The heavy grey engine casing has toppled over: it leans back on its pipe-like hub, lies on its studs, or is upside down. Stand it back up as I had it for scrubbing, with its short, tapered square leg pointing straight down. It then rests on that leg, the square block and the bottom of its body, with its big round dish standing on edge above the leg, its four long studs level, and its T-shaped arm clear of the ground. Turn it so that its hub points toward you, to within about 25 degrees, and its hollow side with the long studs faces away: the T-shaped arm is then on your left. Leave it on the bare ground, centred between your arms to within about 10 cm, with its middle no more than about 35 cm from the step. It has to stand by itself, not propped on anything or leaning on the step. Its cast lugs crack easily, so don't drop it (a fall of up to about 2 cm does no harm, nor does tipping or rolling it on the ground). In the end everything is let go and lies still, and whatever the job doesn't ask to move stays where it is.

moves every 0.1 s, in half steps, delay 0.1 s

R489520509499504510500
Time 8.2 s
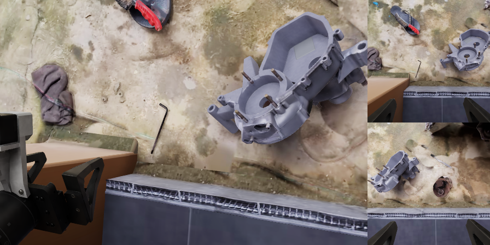C612 R526609229501587550600503493092 L415610238503587550600500494092

R479540516496508520500
R468560527495514533500
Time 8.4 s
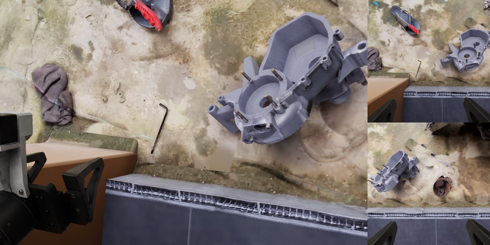C612 R526611229500588548600504492092 L415610238503587550600500494092

R457564536497516540500
R459548538501514536500
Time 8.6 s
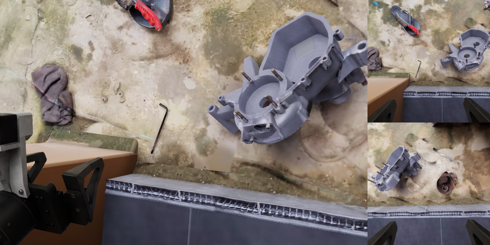C612 R524617230496589545599510488092 L415610238503587550600500494092

R457548542503514538500
R456552546503516540500
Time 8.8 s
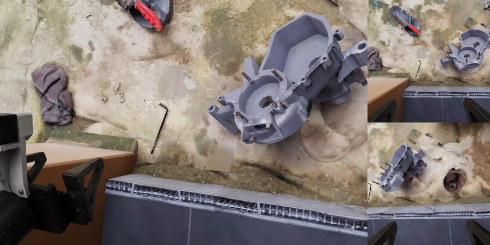C612 R522623231491590543597518484092 L415610238503587550600500494092

R457552542501514538500
R454554546501516540500
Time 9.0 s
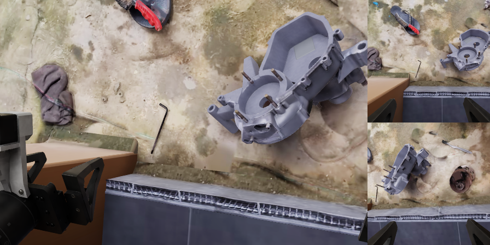C612 R520626233486589543595524481092 L415610238503587550600500494092

R452554548503516540500
R454552544503514538500
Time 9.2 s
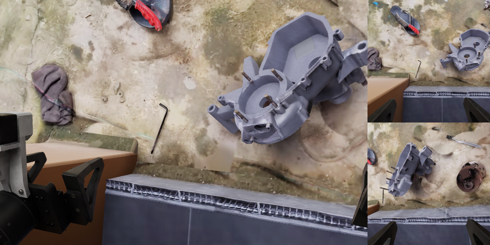C612 R518631235481589542592531477092 L415610238503587550600500494092

R454554546501514540500
R452554550502516542500
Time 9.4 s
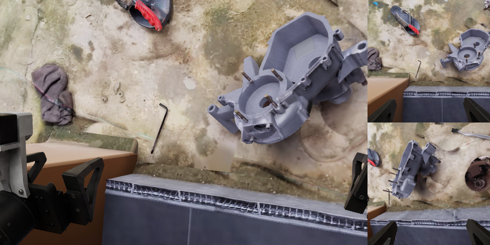C612 R515638237475588541588538473092 L415610238503587550600500494092

R454552546501514540500
R450554546502514542500
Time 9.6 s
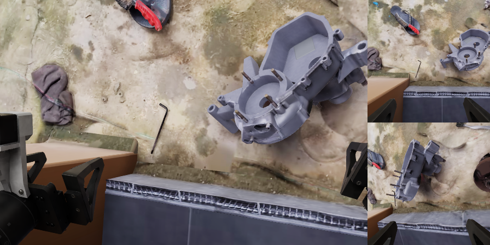C612 R512644240468585541582546467092 L415610238503587550600500494092

R448552549502516542500
R450546545501514540500
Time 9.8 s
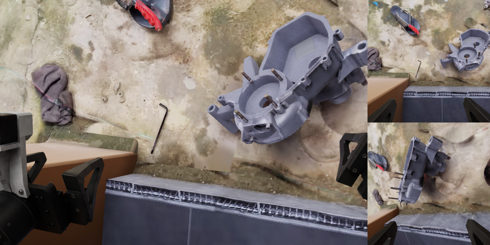C612 R509650242463583541577552463092 L415610238503587550600500494092

R448548547502514542500
R448548549502516544500
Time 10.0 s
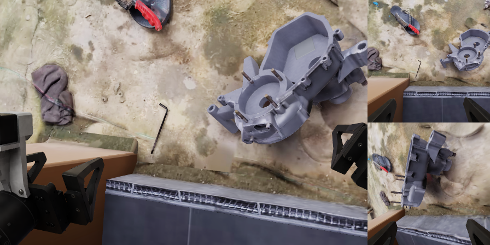C612 R506655244458581541571558459092 L415610238503587550600500494092

R451542542501514540500
R449538543501514540500
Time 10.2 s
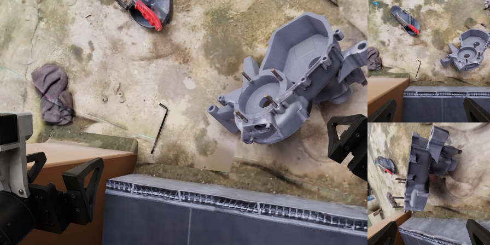C612 R504659246454578542565562456092 L415610238503587550600500494092

R451528542503512538500
R453524538503512538500
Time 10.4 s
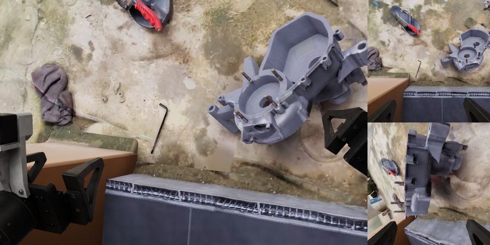C612 R501665249449574543557567452092 L415610238503587550600500494092

R461518532503508532500
R464510527502508528500
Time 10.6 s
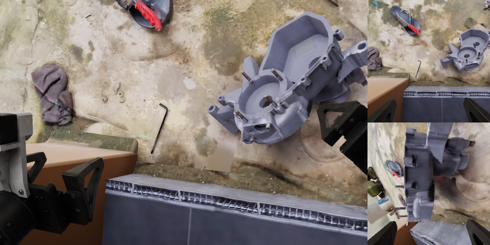C612 R499668251445571545550570450092 L415610238503587550600500494092

R466506525502506526500
R468506519502504524500
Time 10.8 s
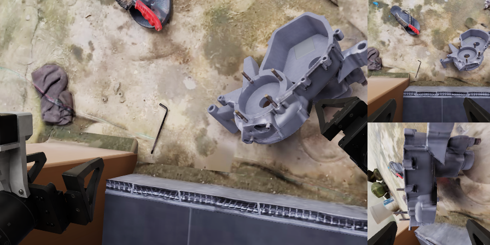C612 R497669253443568546545573448092 L415610238503587550600500494092

R469508515502502522500
R471506513500502520500
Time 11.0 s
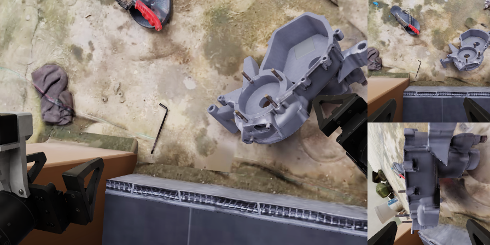C612 R496671254442566548541575448092 L415610238503587550600500494092

R471506511500500518500
R473506510500500518500
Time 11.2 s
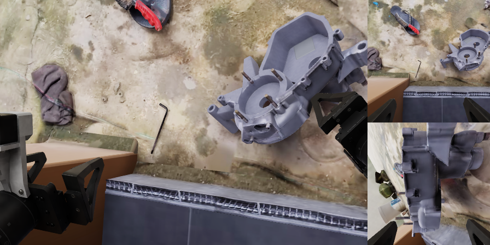C612 R495672255440564548538576447092 L415610238503587550600500494092

R474506506499500516500
R478502504499498514500
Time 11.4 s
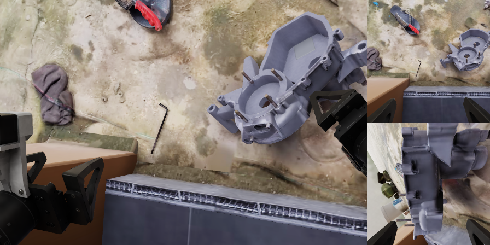C612 R494672255439563549536576446092 L415610238503587550600500494092

R480498502501498512500
R482496500501496510500
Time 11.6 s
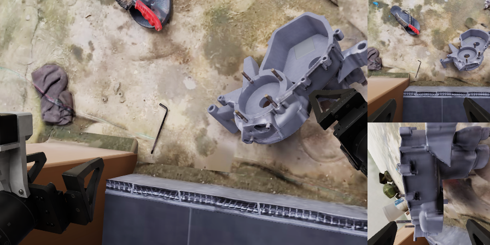C612 R494673256439562549535577446092 L415610238503587550600500494092

R484498497501496508500
R484498497501496508500
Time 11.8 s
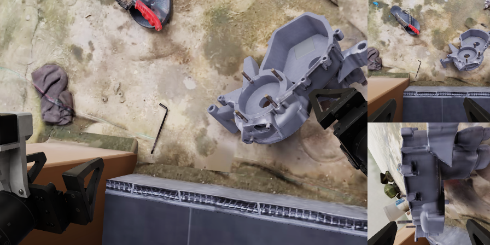C612 R494673256438561550534577446092 L415610238503587550600500494092

R486500497499496506500
R492502499
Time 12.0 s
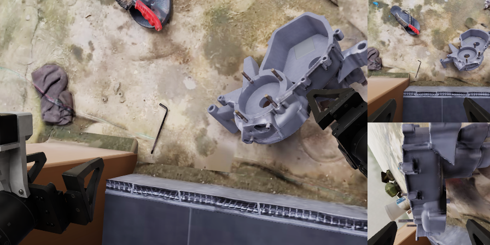C612 R492672256437560549533578447092 L415610238503587550600500494092

R496500498
hold
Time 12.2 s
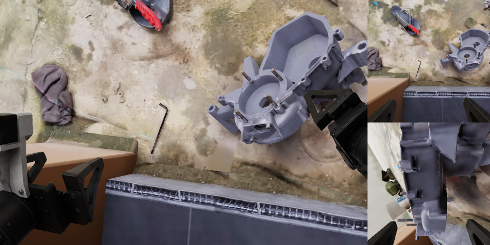C612 R492673256436560548532578446092 L415610238503587550600500494092

hold
hold
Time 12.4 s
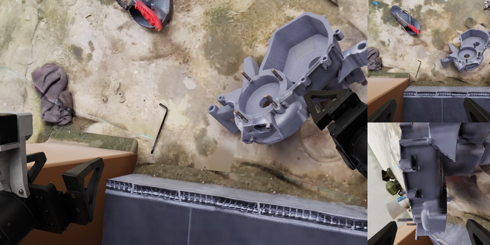C612 R492673256435559548532578446092 L415610238503587550600500494092

R485502509498496500500
R469504515496492500500
R471504517496492500500
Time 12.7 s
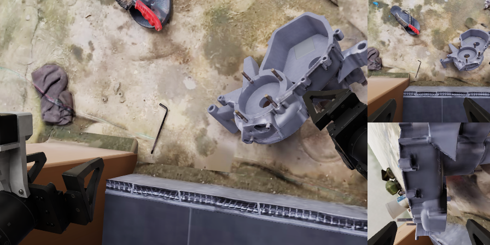C612 R491673255435559548532578446092 L415610238503587550600500494092

R478504520498492500500
R486508519496496500500
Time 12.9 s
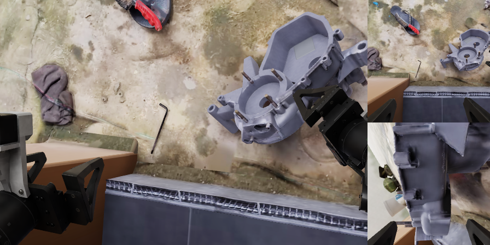C612 R487674257433560544534577447092 L415610238503587550600500494092

R483512517496494500500
R481512514494494501500
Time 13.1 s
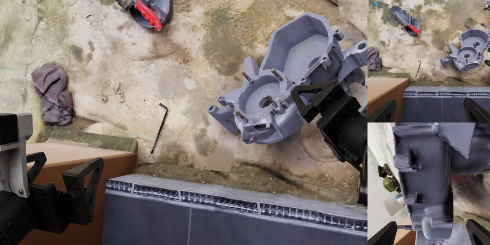C612 R486675258433560543535577446092 L415610238503587550600500494092

R485508513
R487506513498496500500
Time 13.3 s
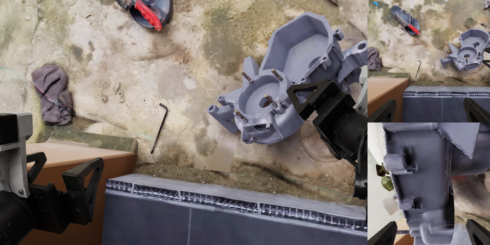C612 R484677258432561541535576446092 L415610238503587550600500494092

R489506511
R489506513498496500500
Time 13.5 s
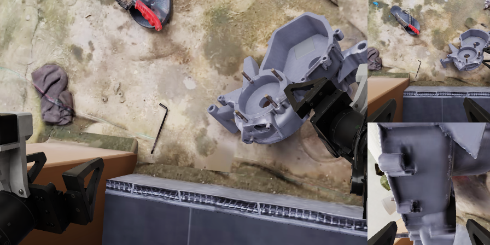C612 R483678259431561540536576446092 L415610238503587550600500494092

R489502515
R493498515
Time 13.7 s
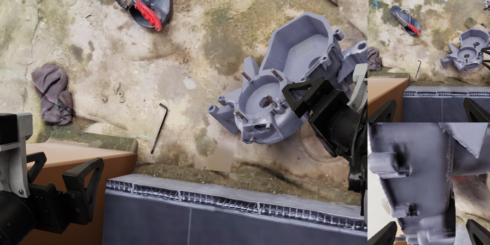C612 R482679259431561538536575445092 L415610238503587550600500494092

R497496510
R501496508
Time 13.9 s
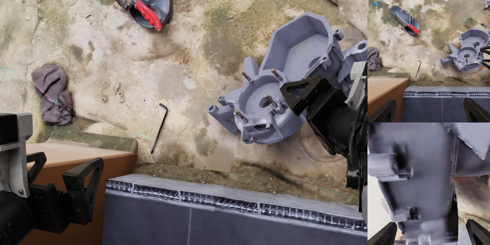C612 R482679259430561538537575446092 L415610238503587550600500494092

R501496510
R501496508500500500460
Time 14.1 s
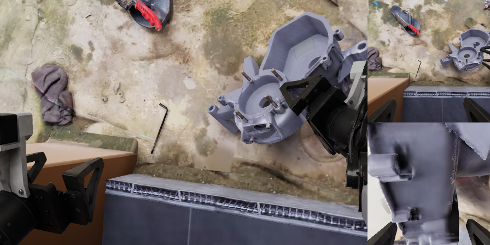C612 R482679260430561538537576446092 L415610238503587550600500494092

R500498504498500500460
R500500498498500500460
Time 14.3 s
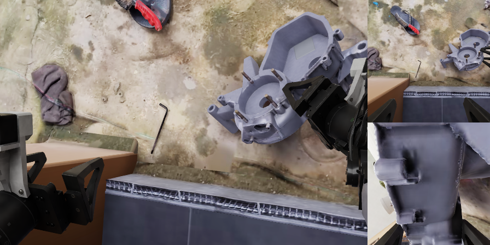C612 R482679261431561538537576446070 L415610238503587550600500494092

R500498500498500500460
R500498500498500500460
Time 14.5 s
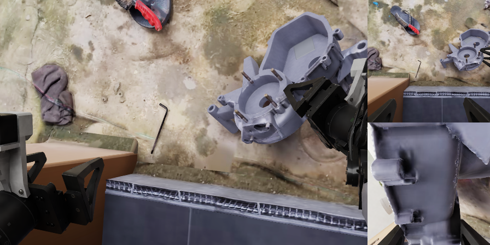C612 R482679261431561538537576446067 L415610238503587550600500494092

R500498500498500500460
hold
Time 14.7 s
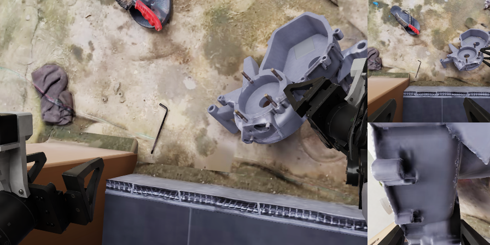C612 R482679261431561538537576446067 L415610238503587550600500494092

hold
hold
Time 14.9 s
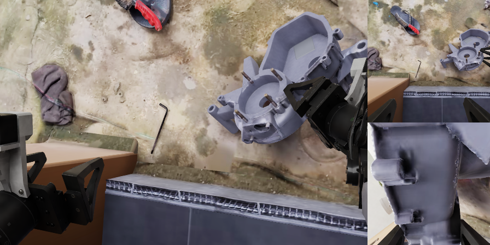C612 R482679261431561538537575446067 L415610238503587550600500494092

hold
R492474521498496500490
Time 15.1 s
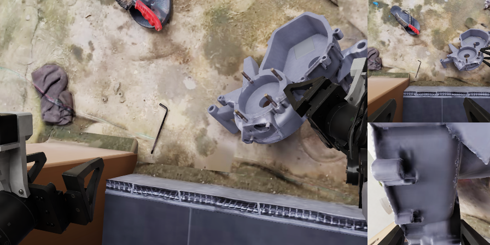C612 R482679261431561538537575446067 L415610238503587550600500494092

R482450542496492500490
R471416555499488506490
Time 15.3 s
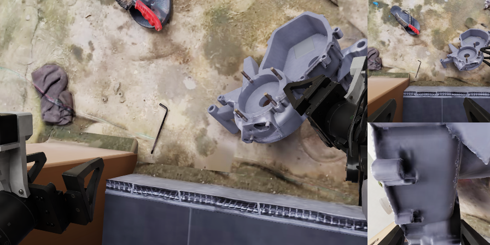C612 R482679261431562537538575445067 L415610238503587550600500494092

R461386560509484513490
R462390553505486514490
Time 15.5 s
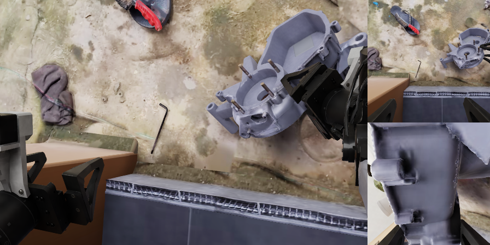C612 R481677265432567531540568439067 L415610238503587550600500494092

R462392547499488516490
R467400537491490515490
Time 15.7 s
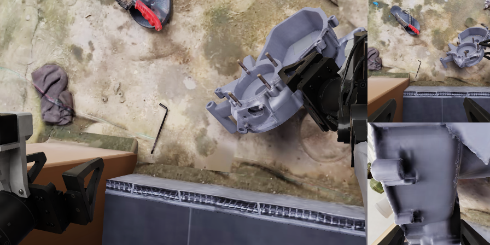C612 R480676267433569527541565436067 L415610238503587550600500494092

R470410525485492513490
R473420512481498512490
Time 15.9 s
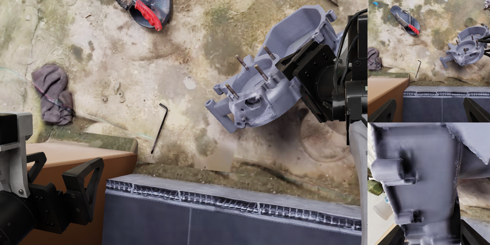C612 R479674270435573520544558431067 L415610238503587550600500494092

R476428500475504510490
R482438496473512508490
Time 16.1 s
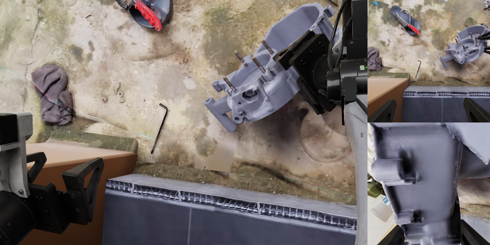C612 R478674273436576516545553428067 L415610238503587550600500494092

R487444491468522507490
R493450489464532507490
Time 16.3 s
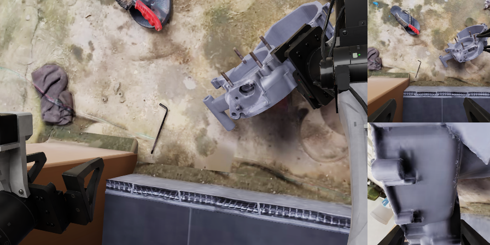C612 R477673274438577514545549425067 L415610238503587550600500494092

R499454488462538505490
R505448492460544507490
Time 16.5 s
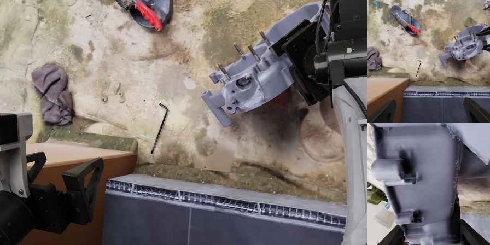C612 R477673276440578514541546421067 L415610238503587550600500494092

R507442493459548510490
R511438493459552512490
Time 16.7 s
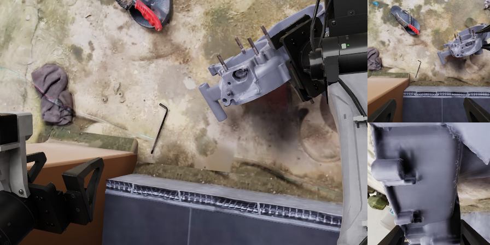C612 R476673278441579515534541416067 L415610238503587550600500494092

R515436493459552512490
R519442490457550514490
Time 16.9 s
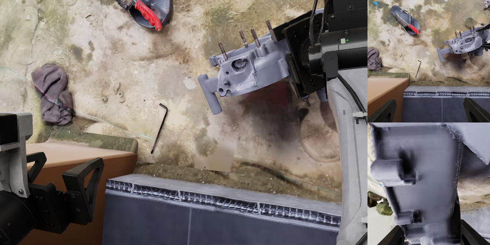C612 R477672279443581515524535409068 L415610238503587550600500494092

R521444492457546516490
R520448494459540518490
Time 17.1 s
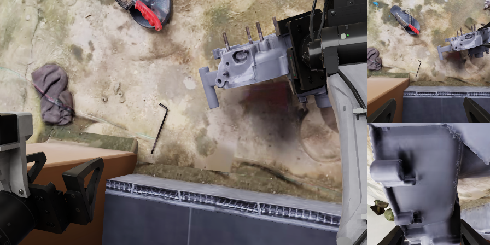C612 R478672280444582515514527405068 L415610238503587550600500494092

R519452490462534519490
R515454483464528519490
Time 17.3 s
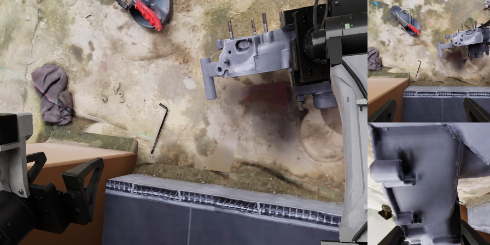C612 R479673282445582515506521402067 L415610238503587550600500494092

R512454477466522519490
R508456475468516519490
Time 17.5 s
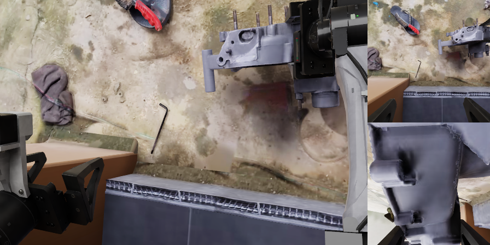C612 R480673284444582514500517401067 L415610238503587550600500494092

R506456475468514521490
R503456470470510521490
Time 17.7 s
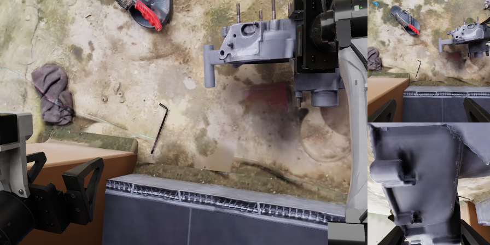C612 R481673286444582513497514401067 L415610238503587550600500494092

R501454464474508520490
R499454460477506518490
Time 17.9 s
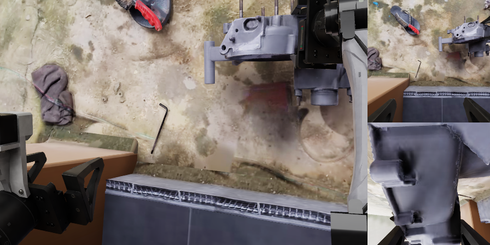C612 R482673287443582512494510401067 L415610238503587550600500494092

R496452456479504518490
R496452456479504516490
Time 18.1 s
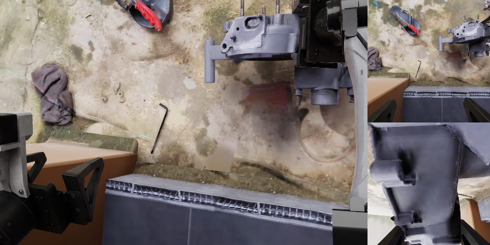C612 R482673287443581512494510401067 L415610238503587550600500494092

R496454456479504516490
R494454456479504516490
R491454461481502516490
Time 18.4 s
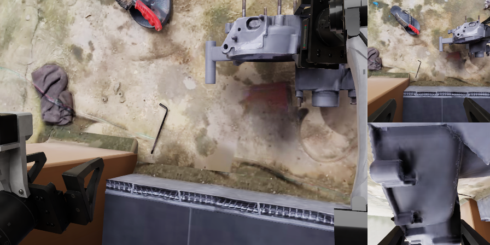C612 R483674286443582510493507401067 L415610238503587550600500494092

R485452469489500515490
R476450482497498516490
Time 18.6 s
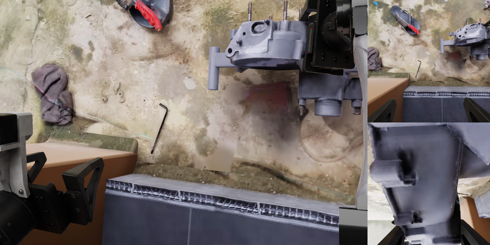C612 R485674283443582506491500400068 L415610238503587550600500494092

R473450494503498516490
R474452506509498515490
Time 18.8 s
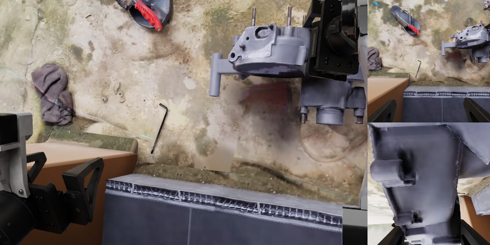C612 R486674281443582502490495401067 L415610238503587550600500494092

R473452512513498515490
R473452518517498515490
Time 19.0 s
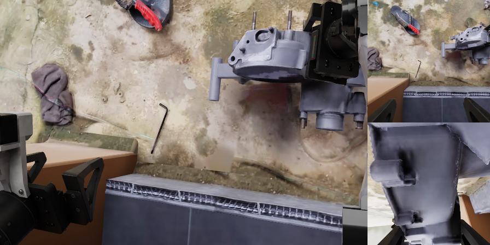C612 R486674279443582500489493401067 L415610238503587550600500494092

R474454520517498515490
R476454520517498515490
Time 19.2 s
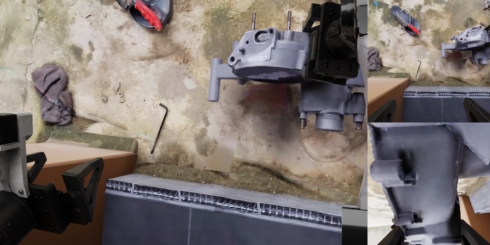C612 R485674279443582500490493401067 L415610238503587550600500494092

R479454518515498515490
R481454516513500515490
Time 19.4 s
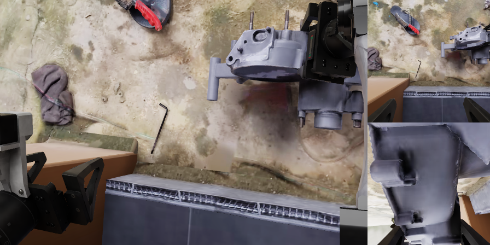C612 R485674280443582501490494401067 L415610238503587550600500494092

R485456513511500515490
R485456509509500515490
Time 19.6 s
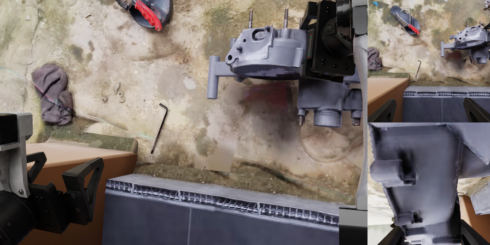C612 R485674281443582502490496401067 L415610238503587550600500494092

R485458509509500515490
R485466507507500515490
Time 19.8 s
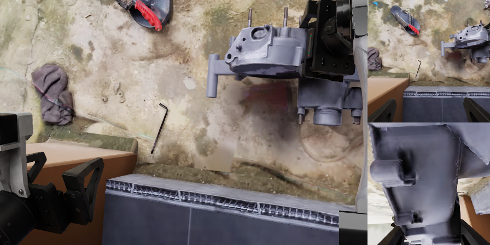C612 R485672281443582503490497401067 L415610238503587550600500494092

R484476505505500516490
R484484505503500516490
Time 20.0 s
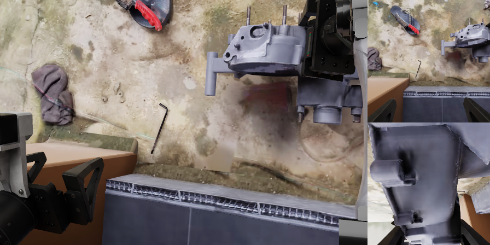C612 R485670281443582505490499400067 L415610238503587550600500494092

R484492503501498514490
R482494504499498514490
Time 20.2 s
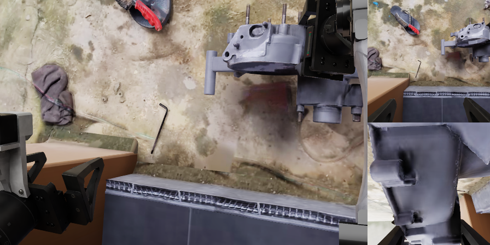C612 R485669281443582505490500400067 L415610238503587550600500494092

R482494504499498514490
R482494504499498514490
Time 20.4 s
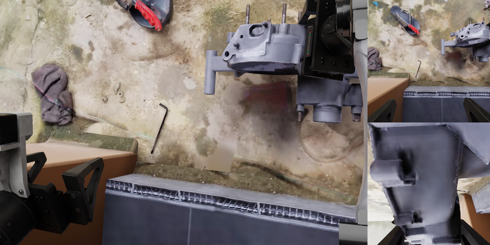C612 R485669282443582506490500400067 L415610238503587550600500494092

R482500500497498514490
R482504496495498514490
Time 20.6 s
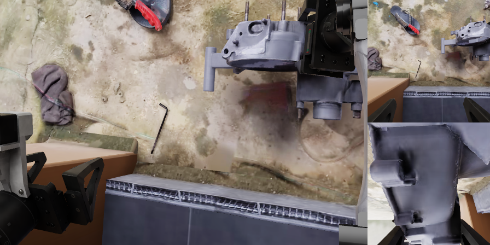C612 R485668282443582507490502400067 L415610238503587550600500494092

R481506494495498514490
R481504494495498514490
R481504494495498514490
R481504494495498514490
R481504494495498514490
R481504494495498514490
R481504494495498514490
R477512492491498517490
R473520490485498517490
R464522503488498519490
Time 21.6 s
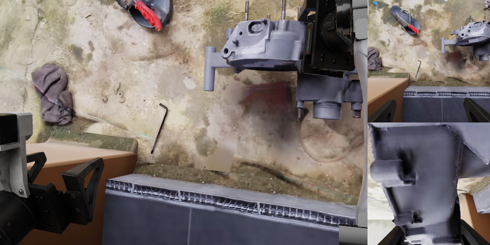C612 R485668283443582507490502400067 L415610238503587550600500494092

R455522516490498521490
R461524517495498516490
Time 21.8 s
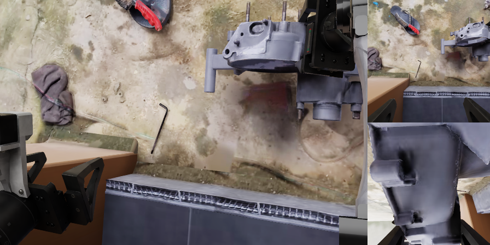C612 R484671283443582505490499400067 L415610238503587550600500494092

R467518513499498512490
R474512506499500510490
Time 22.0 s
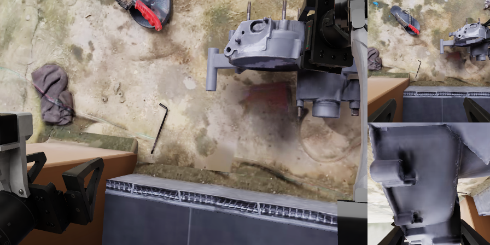C612 R484674284443582504491498400067 L415610238503587550600500494092

R478518504499500508490
R480520502499500506490
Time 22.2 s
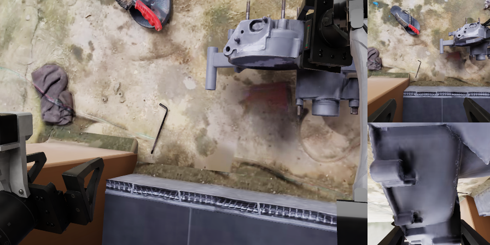C612 R484674285443582504491499400067 L415610238503587550600500494092

R482526500497500506490
R482532498495500506490
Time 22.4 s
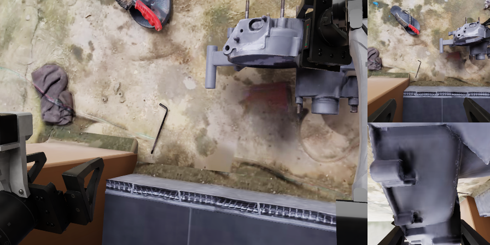C612 R483674285443582505491500400067 L415610238503587550600500494092

R482536496495500506490
R482542496495500506490
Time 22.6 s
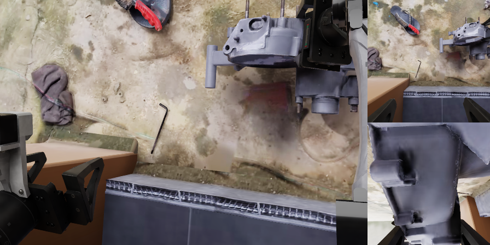C612 R483674285443582505491500400067 L415610238503587550600500494092

R481548494493500507490
R481548494493500507490
R479548494494500505490
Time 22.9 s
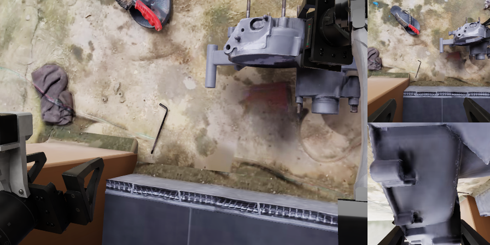C612 R484675285442582505490500400067 L415610238503587550600500494092

R479548492494498505490
R477546492494498505490
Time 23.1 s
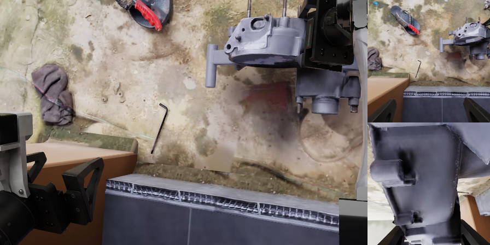C612 R484675285442581505490499401067 L415610238503587550600500494092

R475544492494498503490
R475546492494498503490
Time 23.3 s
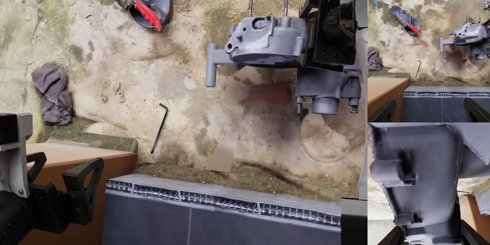C612 R484675285441581506490499401067 L415610238503587550600500494092

R475544494494498503490
R477544494494498501490
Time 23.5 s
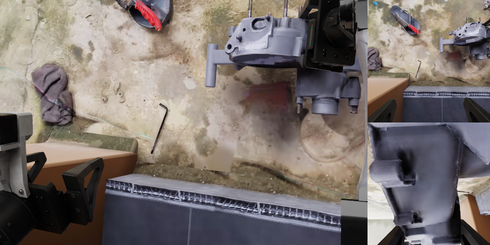C612 R484675285441581506489500401067 L415610238503587550600500494092

R477544494494498501490
R477544494494496501490
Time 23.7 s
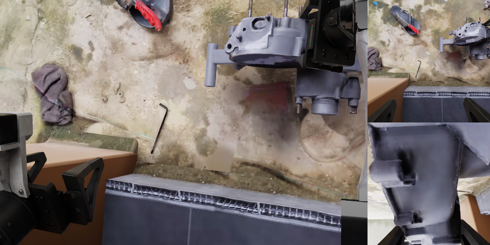C612 R484675285441580506489499401067 L415610238503587550600500494092

R477544494494496501490
R477544494494496501490
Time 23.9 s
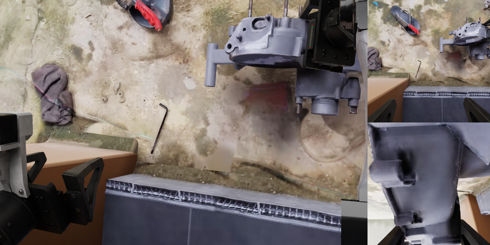C612 R484675285441580506489499401067 L415610238503587550600500494092

R477544494494496501490
R493560485489498493490
R510578477483498485490
R527594468476500478490
R543610458472500472490
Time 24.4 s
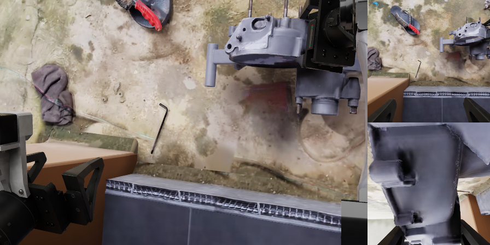C612 R484675285441580506489500401067 L415610238503587550600500494092

R545606458472502472525
R547602460474502472525
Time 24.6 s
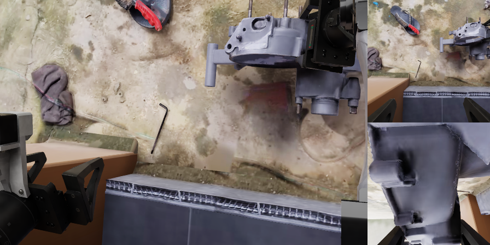C612 R484675285441580506489500401068 L415610238503587550600500494092

R549598462475502472522
R557596461475502466500
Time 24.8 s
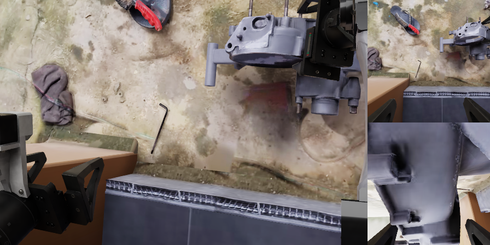C612 R483674285438578506489499401090 L415610238503587550600500494092

R569586464477504464500
R577580463477506464500
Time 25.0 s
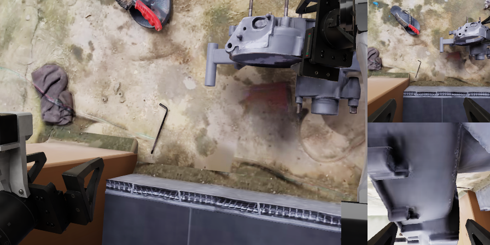C612 R483673285437578507489500401091 L415610238503587550600500494092

R589572462479510464500
R597566462479512462500
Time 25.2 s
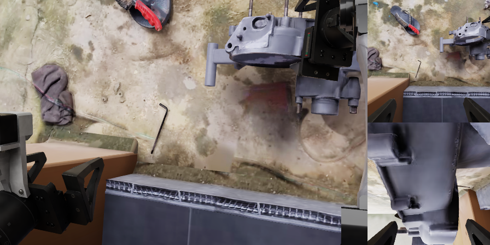C612 R483671285437577508489501401091 L415610238503587550600500494092

R603552463481512466500
R606540467483512467500
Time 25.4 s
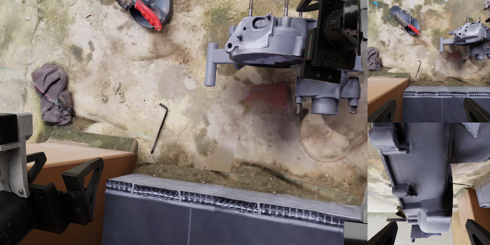C612 R484666284437577511487503401091 L415610238503587550600500494092

R589526462486508473500
R574516455486506479500
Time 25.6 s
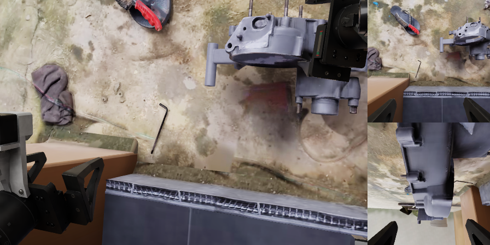C612 R488660285436575516484508402091 L415610238503587550600500494092

R565516444484502481500
R565520440484502481500
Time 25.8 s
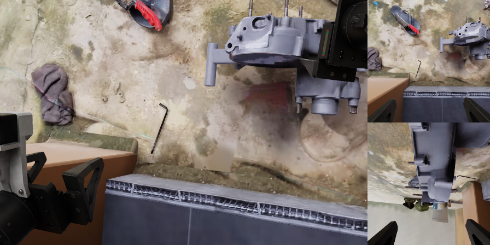C612 R489651284434572521483513402091 L415610238503587550600500494092

R564556450478502478500
R563592462472504472500
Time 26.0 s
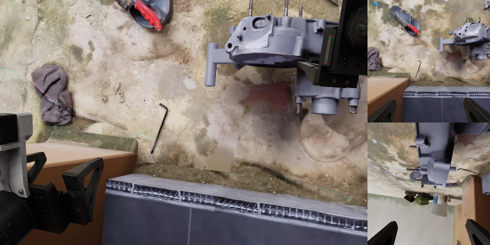C612 R489642282431568525483518403091 L415610238503587550600500494092

R560622473465504469500
R560634475463504467500
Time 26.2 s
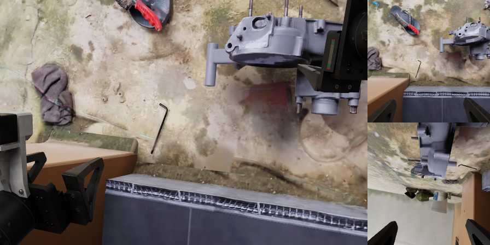C612 R489639280430567526483519403091 L415610238503587550600500494092

R560634477463504467500
R560634477465504467500
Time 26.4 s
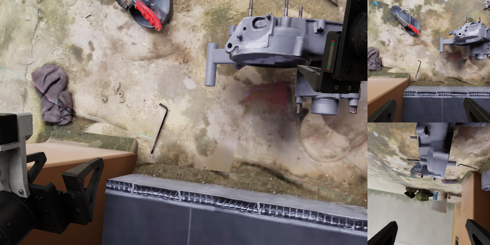C612 R489639280430567525483519403091 L415610238503587550600500494092

R559630483467506467500
R553620489469506467500
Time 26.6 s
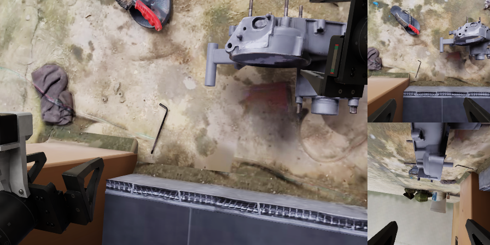C612 R491642278430568523483516403091 L415610238503587550600500494092

R546600496477504468500
R538574499483504469500
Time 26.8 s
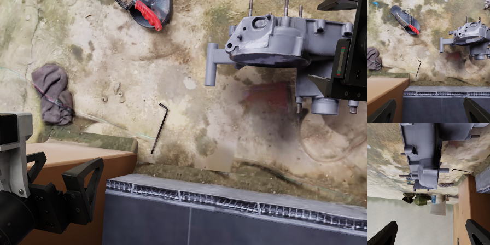C612 R493648277431570519483510402091 L415610238503587550600500494092

R532546499492502473500
R528528500496502478500
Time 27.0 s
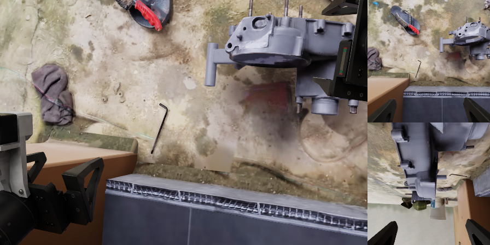C612 R494653277434573516484506402091 L415610238503587550600500494092

R522520500498502482500
R518514500499502486500
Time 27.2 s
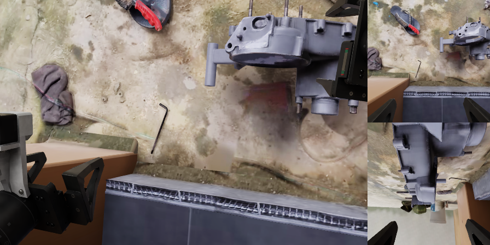C612 R495654277437576515484506402091 L415610238503587550600500494092

R512512501499502490500
R508506501499502494500
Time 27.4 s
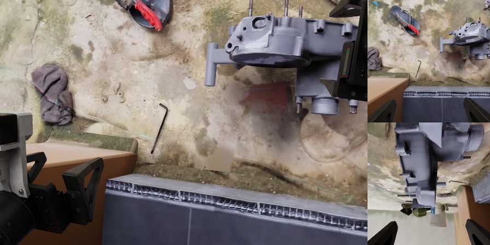C612 R496655277439578515484506402091 L415610238503587550600500494092

R504504502
hold
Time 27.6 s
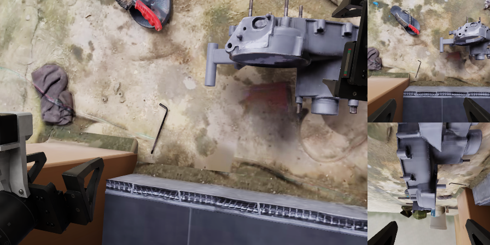C612 R497655277441579515484507402091 L415610238503587550600500494092

hold
hold
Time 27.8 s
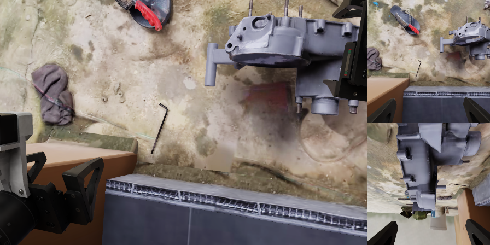C612 R497656277441580515484506402091 L415610238503587550600500494092

R498498504
R498498504
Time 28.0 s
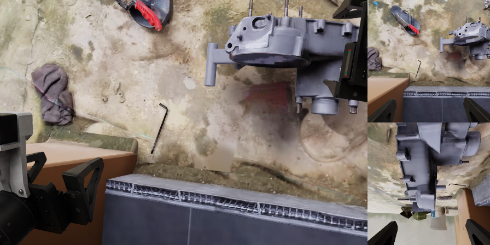C612 R497656277441580515484506402091 L415610238503587550600500494092

R498496504
R498496504
R498498504
R498496504
R498498504
R498498502
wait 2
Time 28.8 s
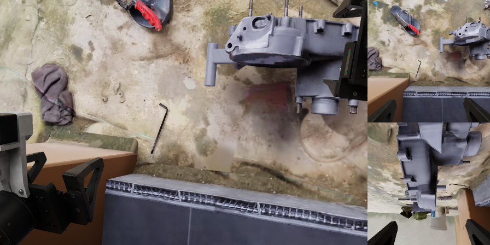C612 R497656277441580515483507402091 L415610238503587550600500494092

hold
hold
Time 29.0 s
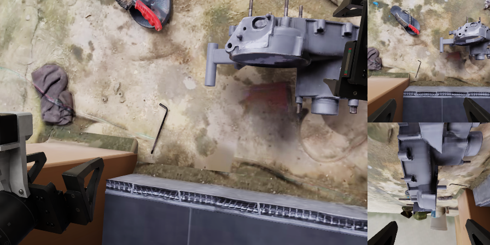C612 R497656277441580516483507402091 L415610238503587550600500494092

hold
hold
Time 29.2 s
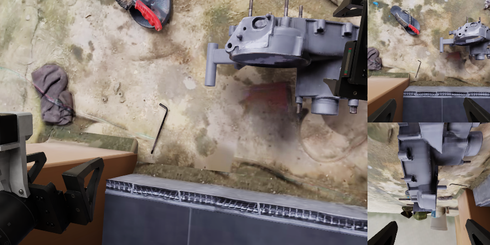C612 R497656277441580516483507402091 L415610238503587550600500494092

hold
hold
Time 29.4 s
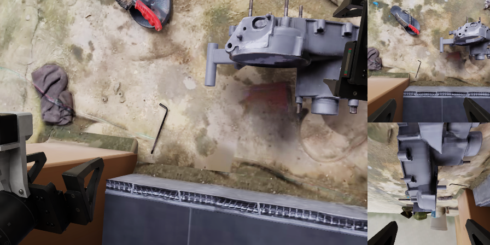C612 R497656277441580515483507402091 L415610238503587550600500494092

done
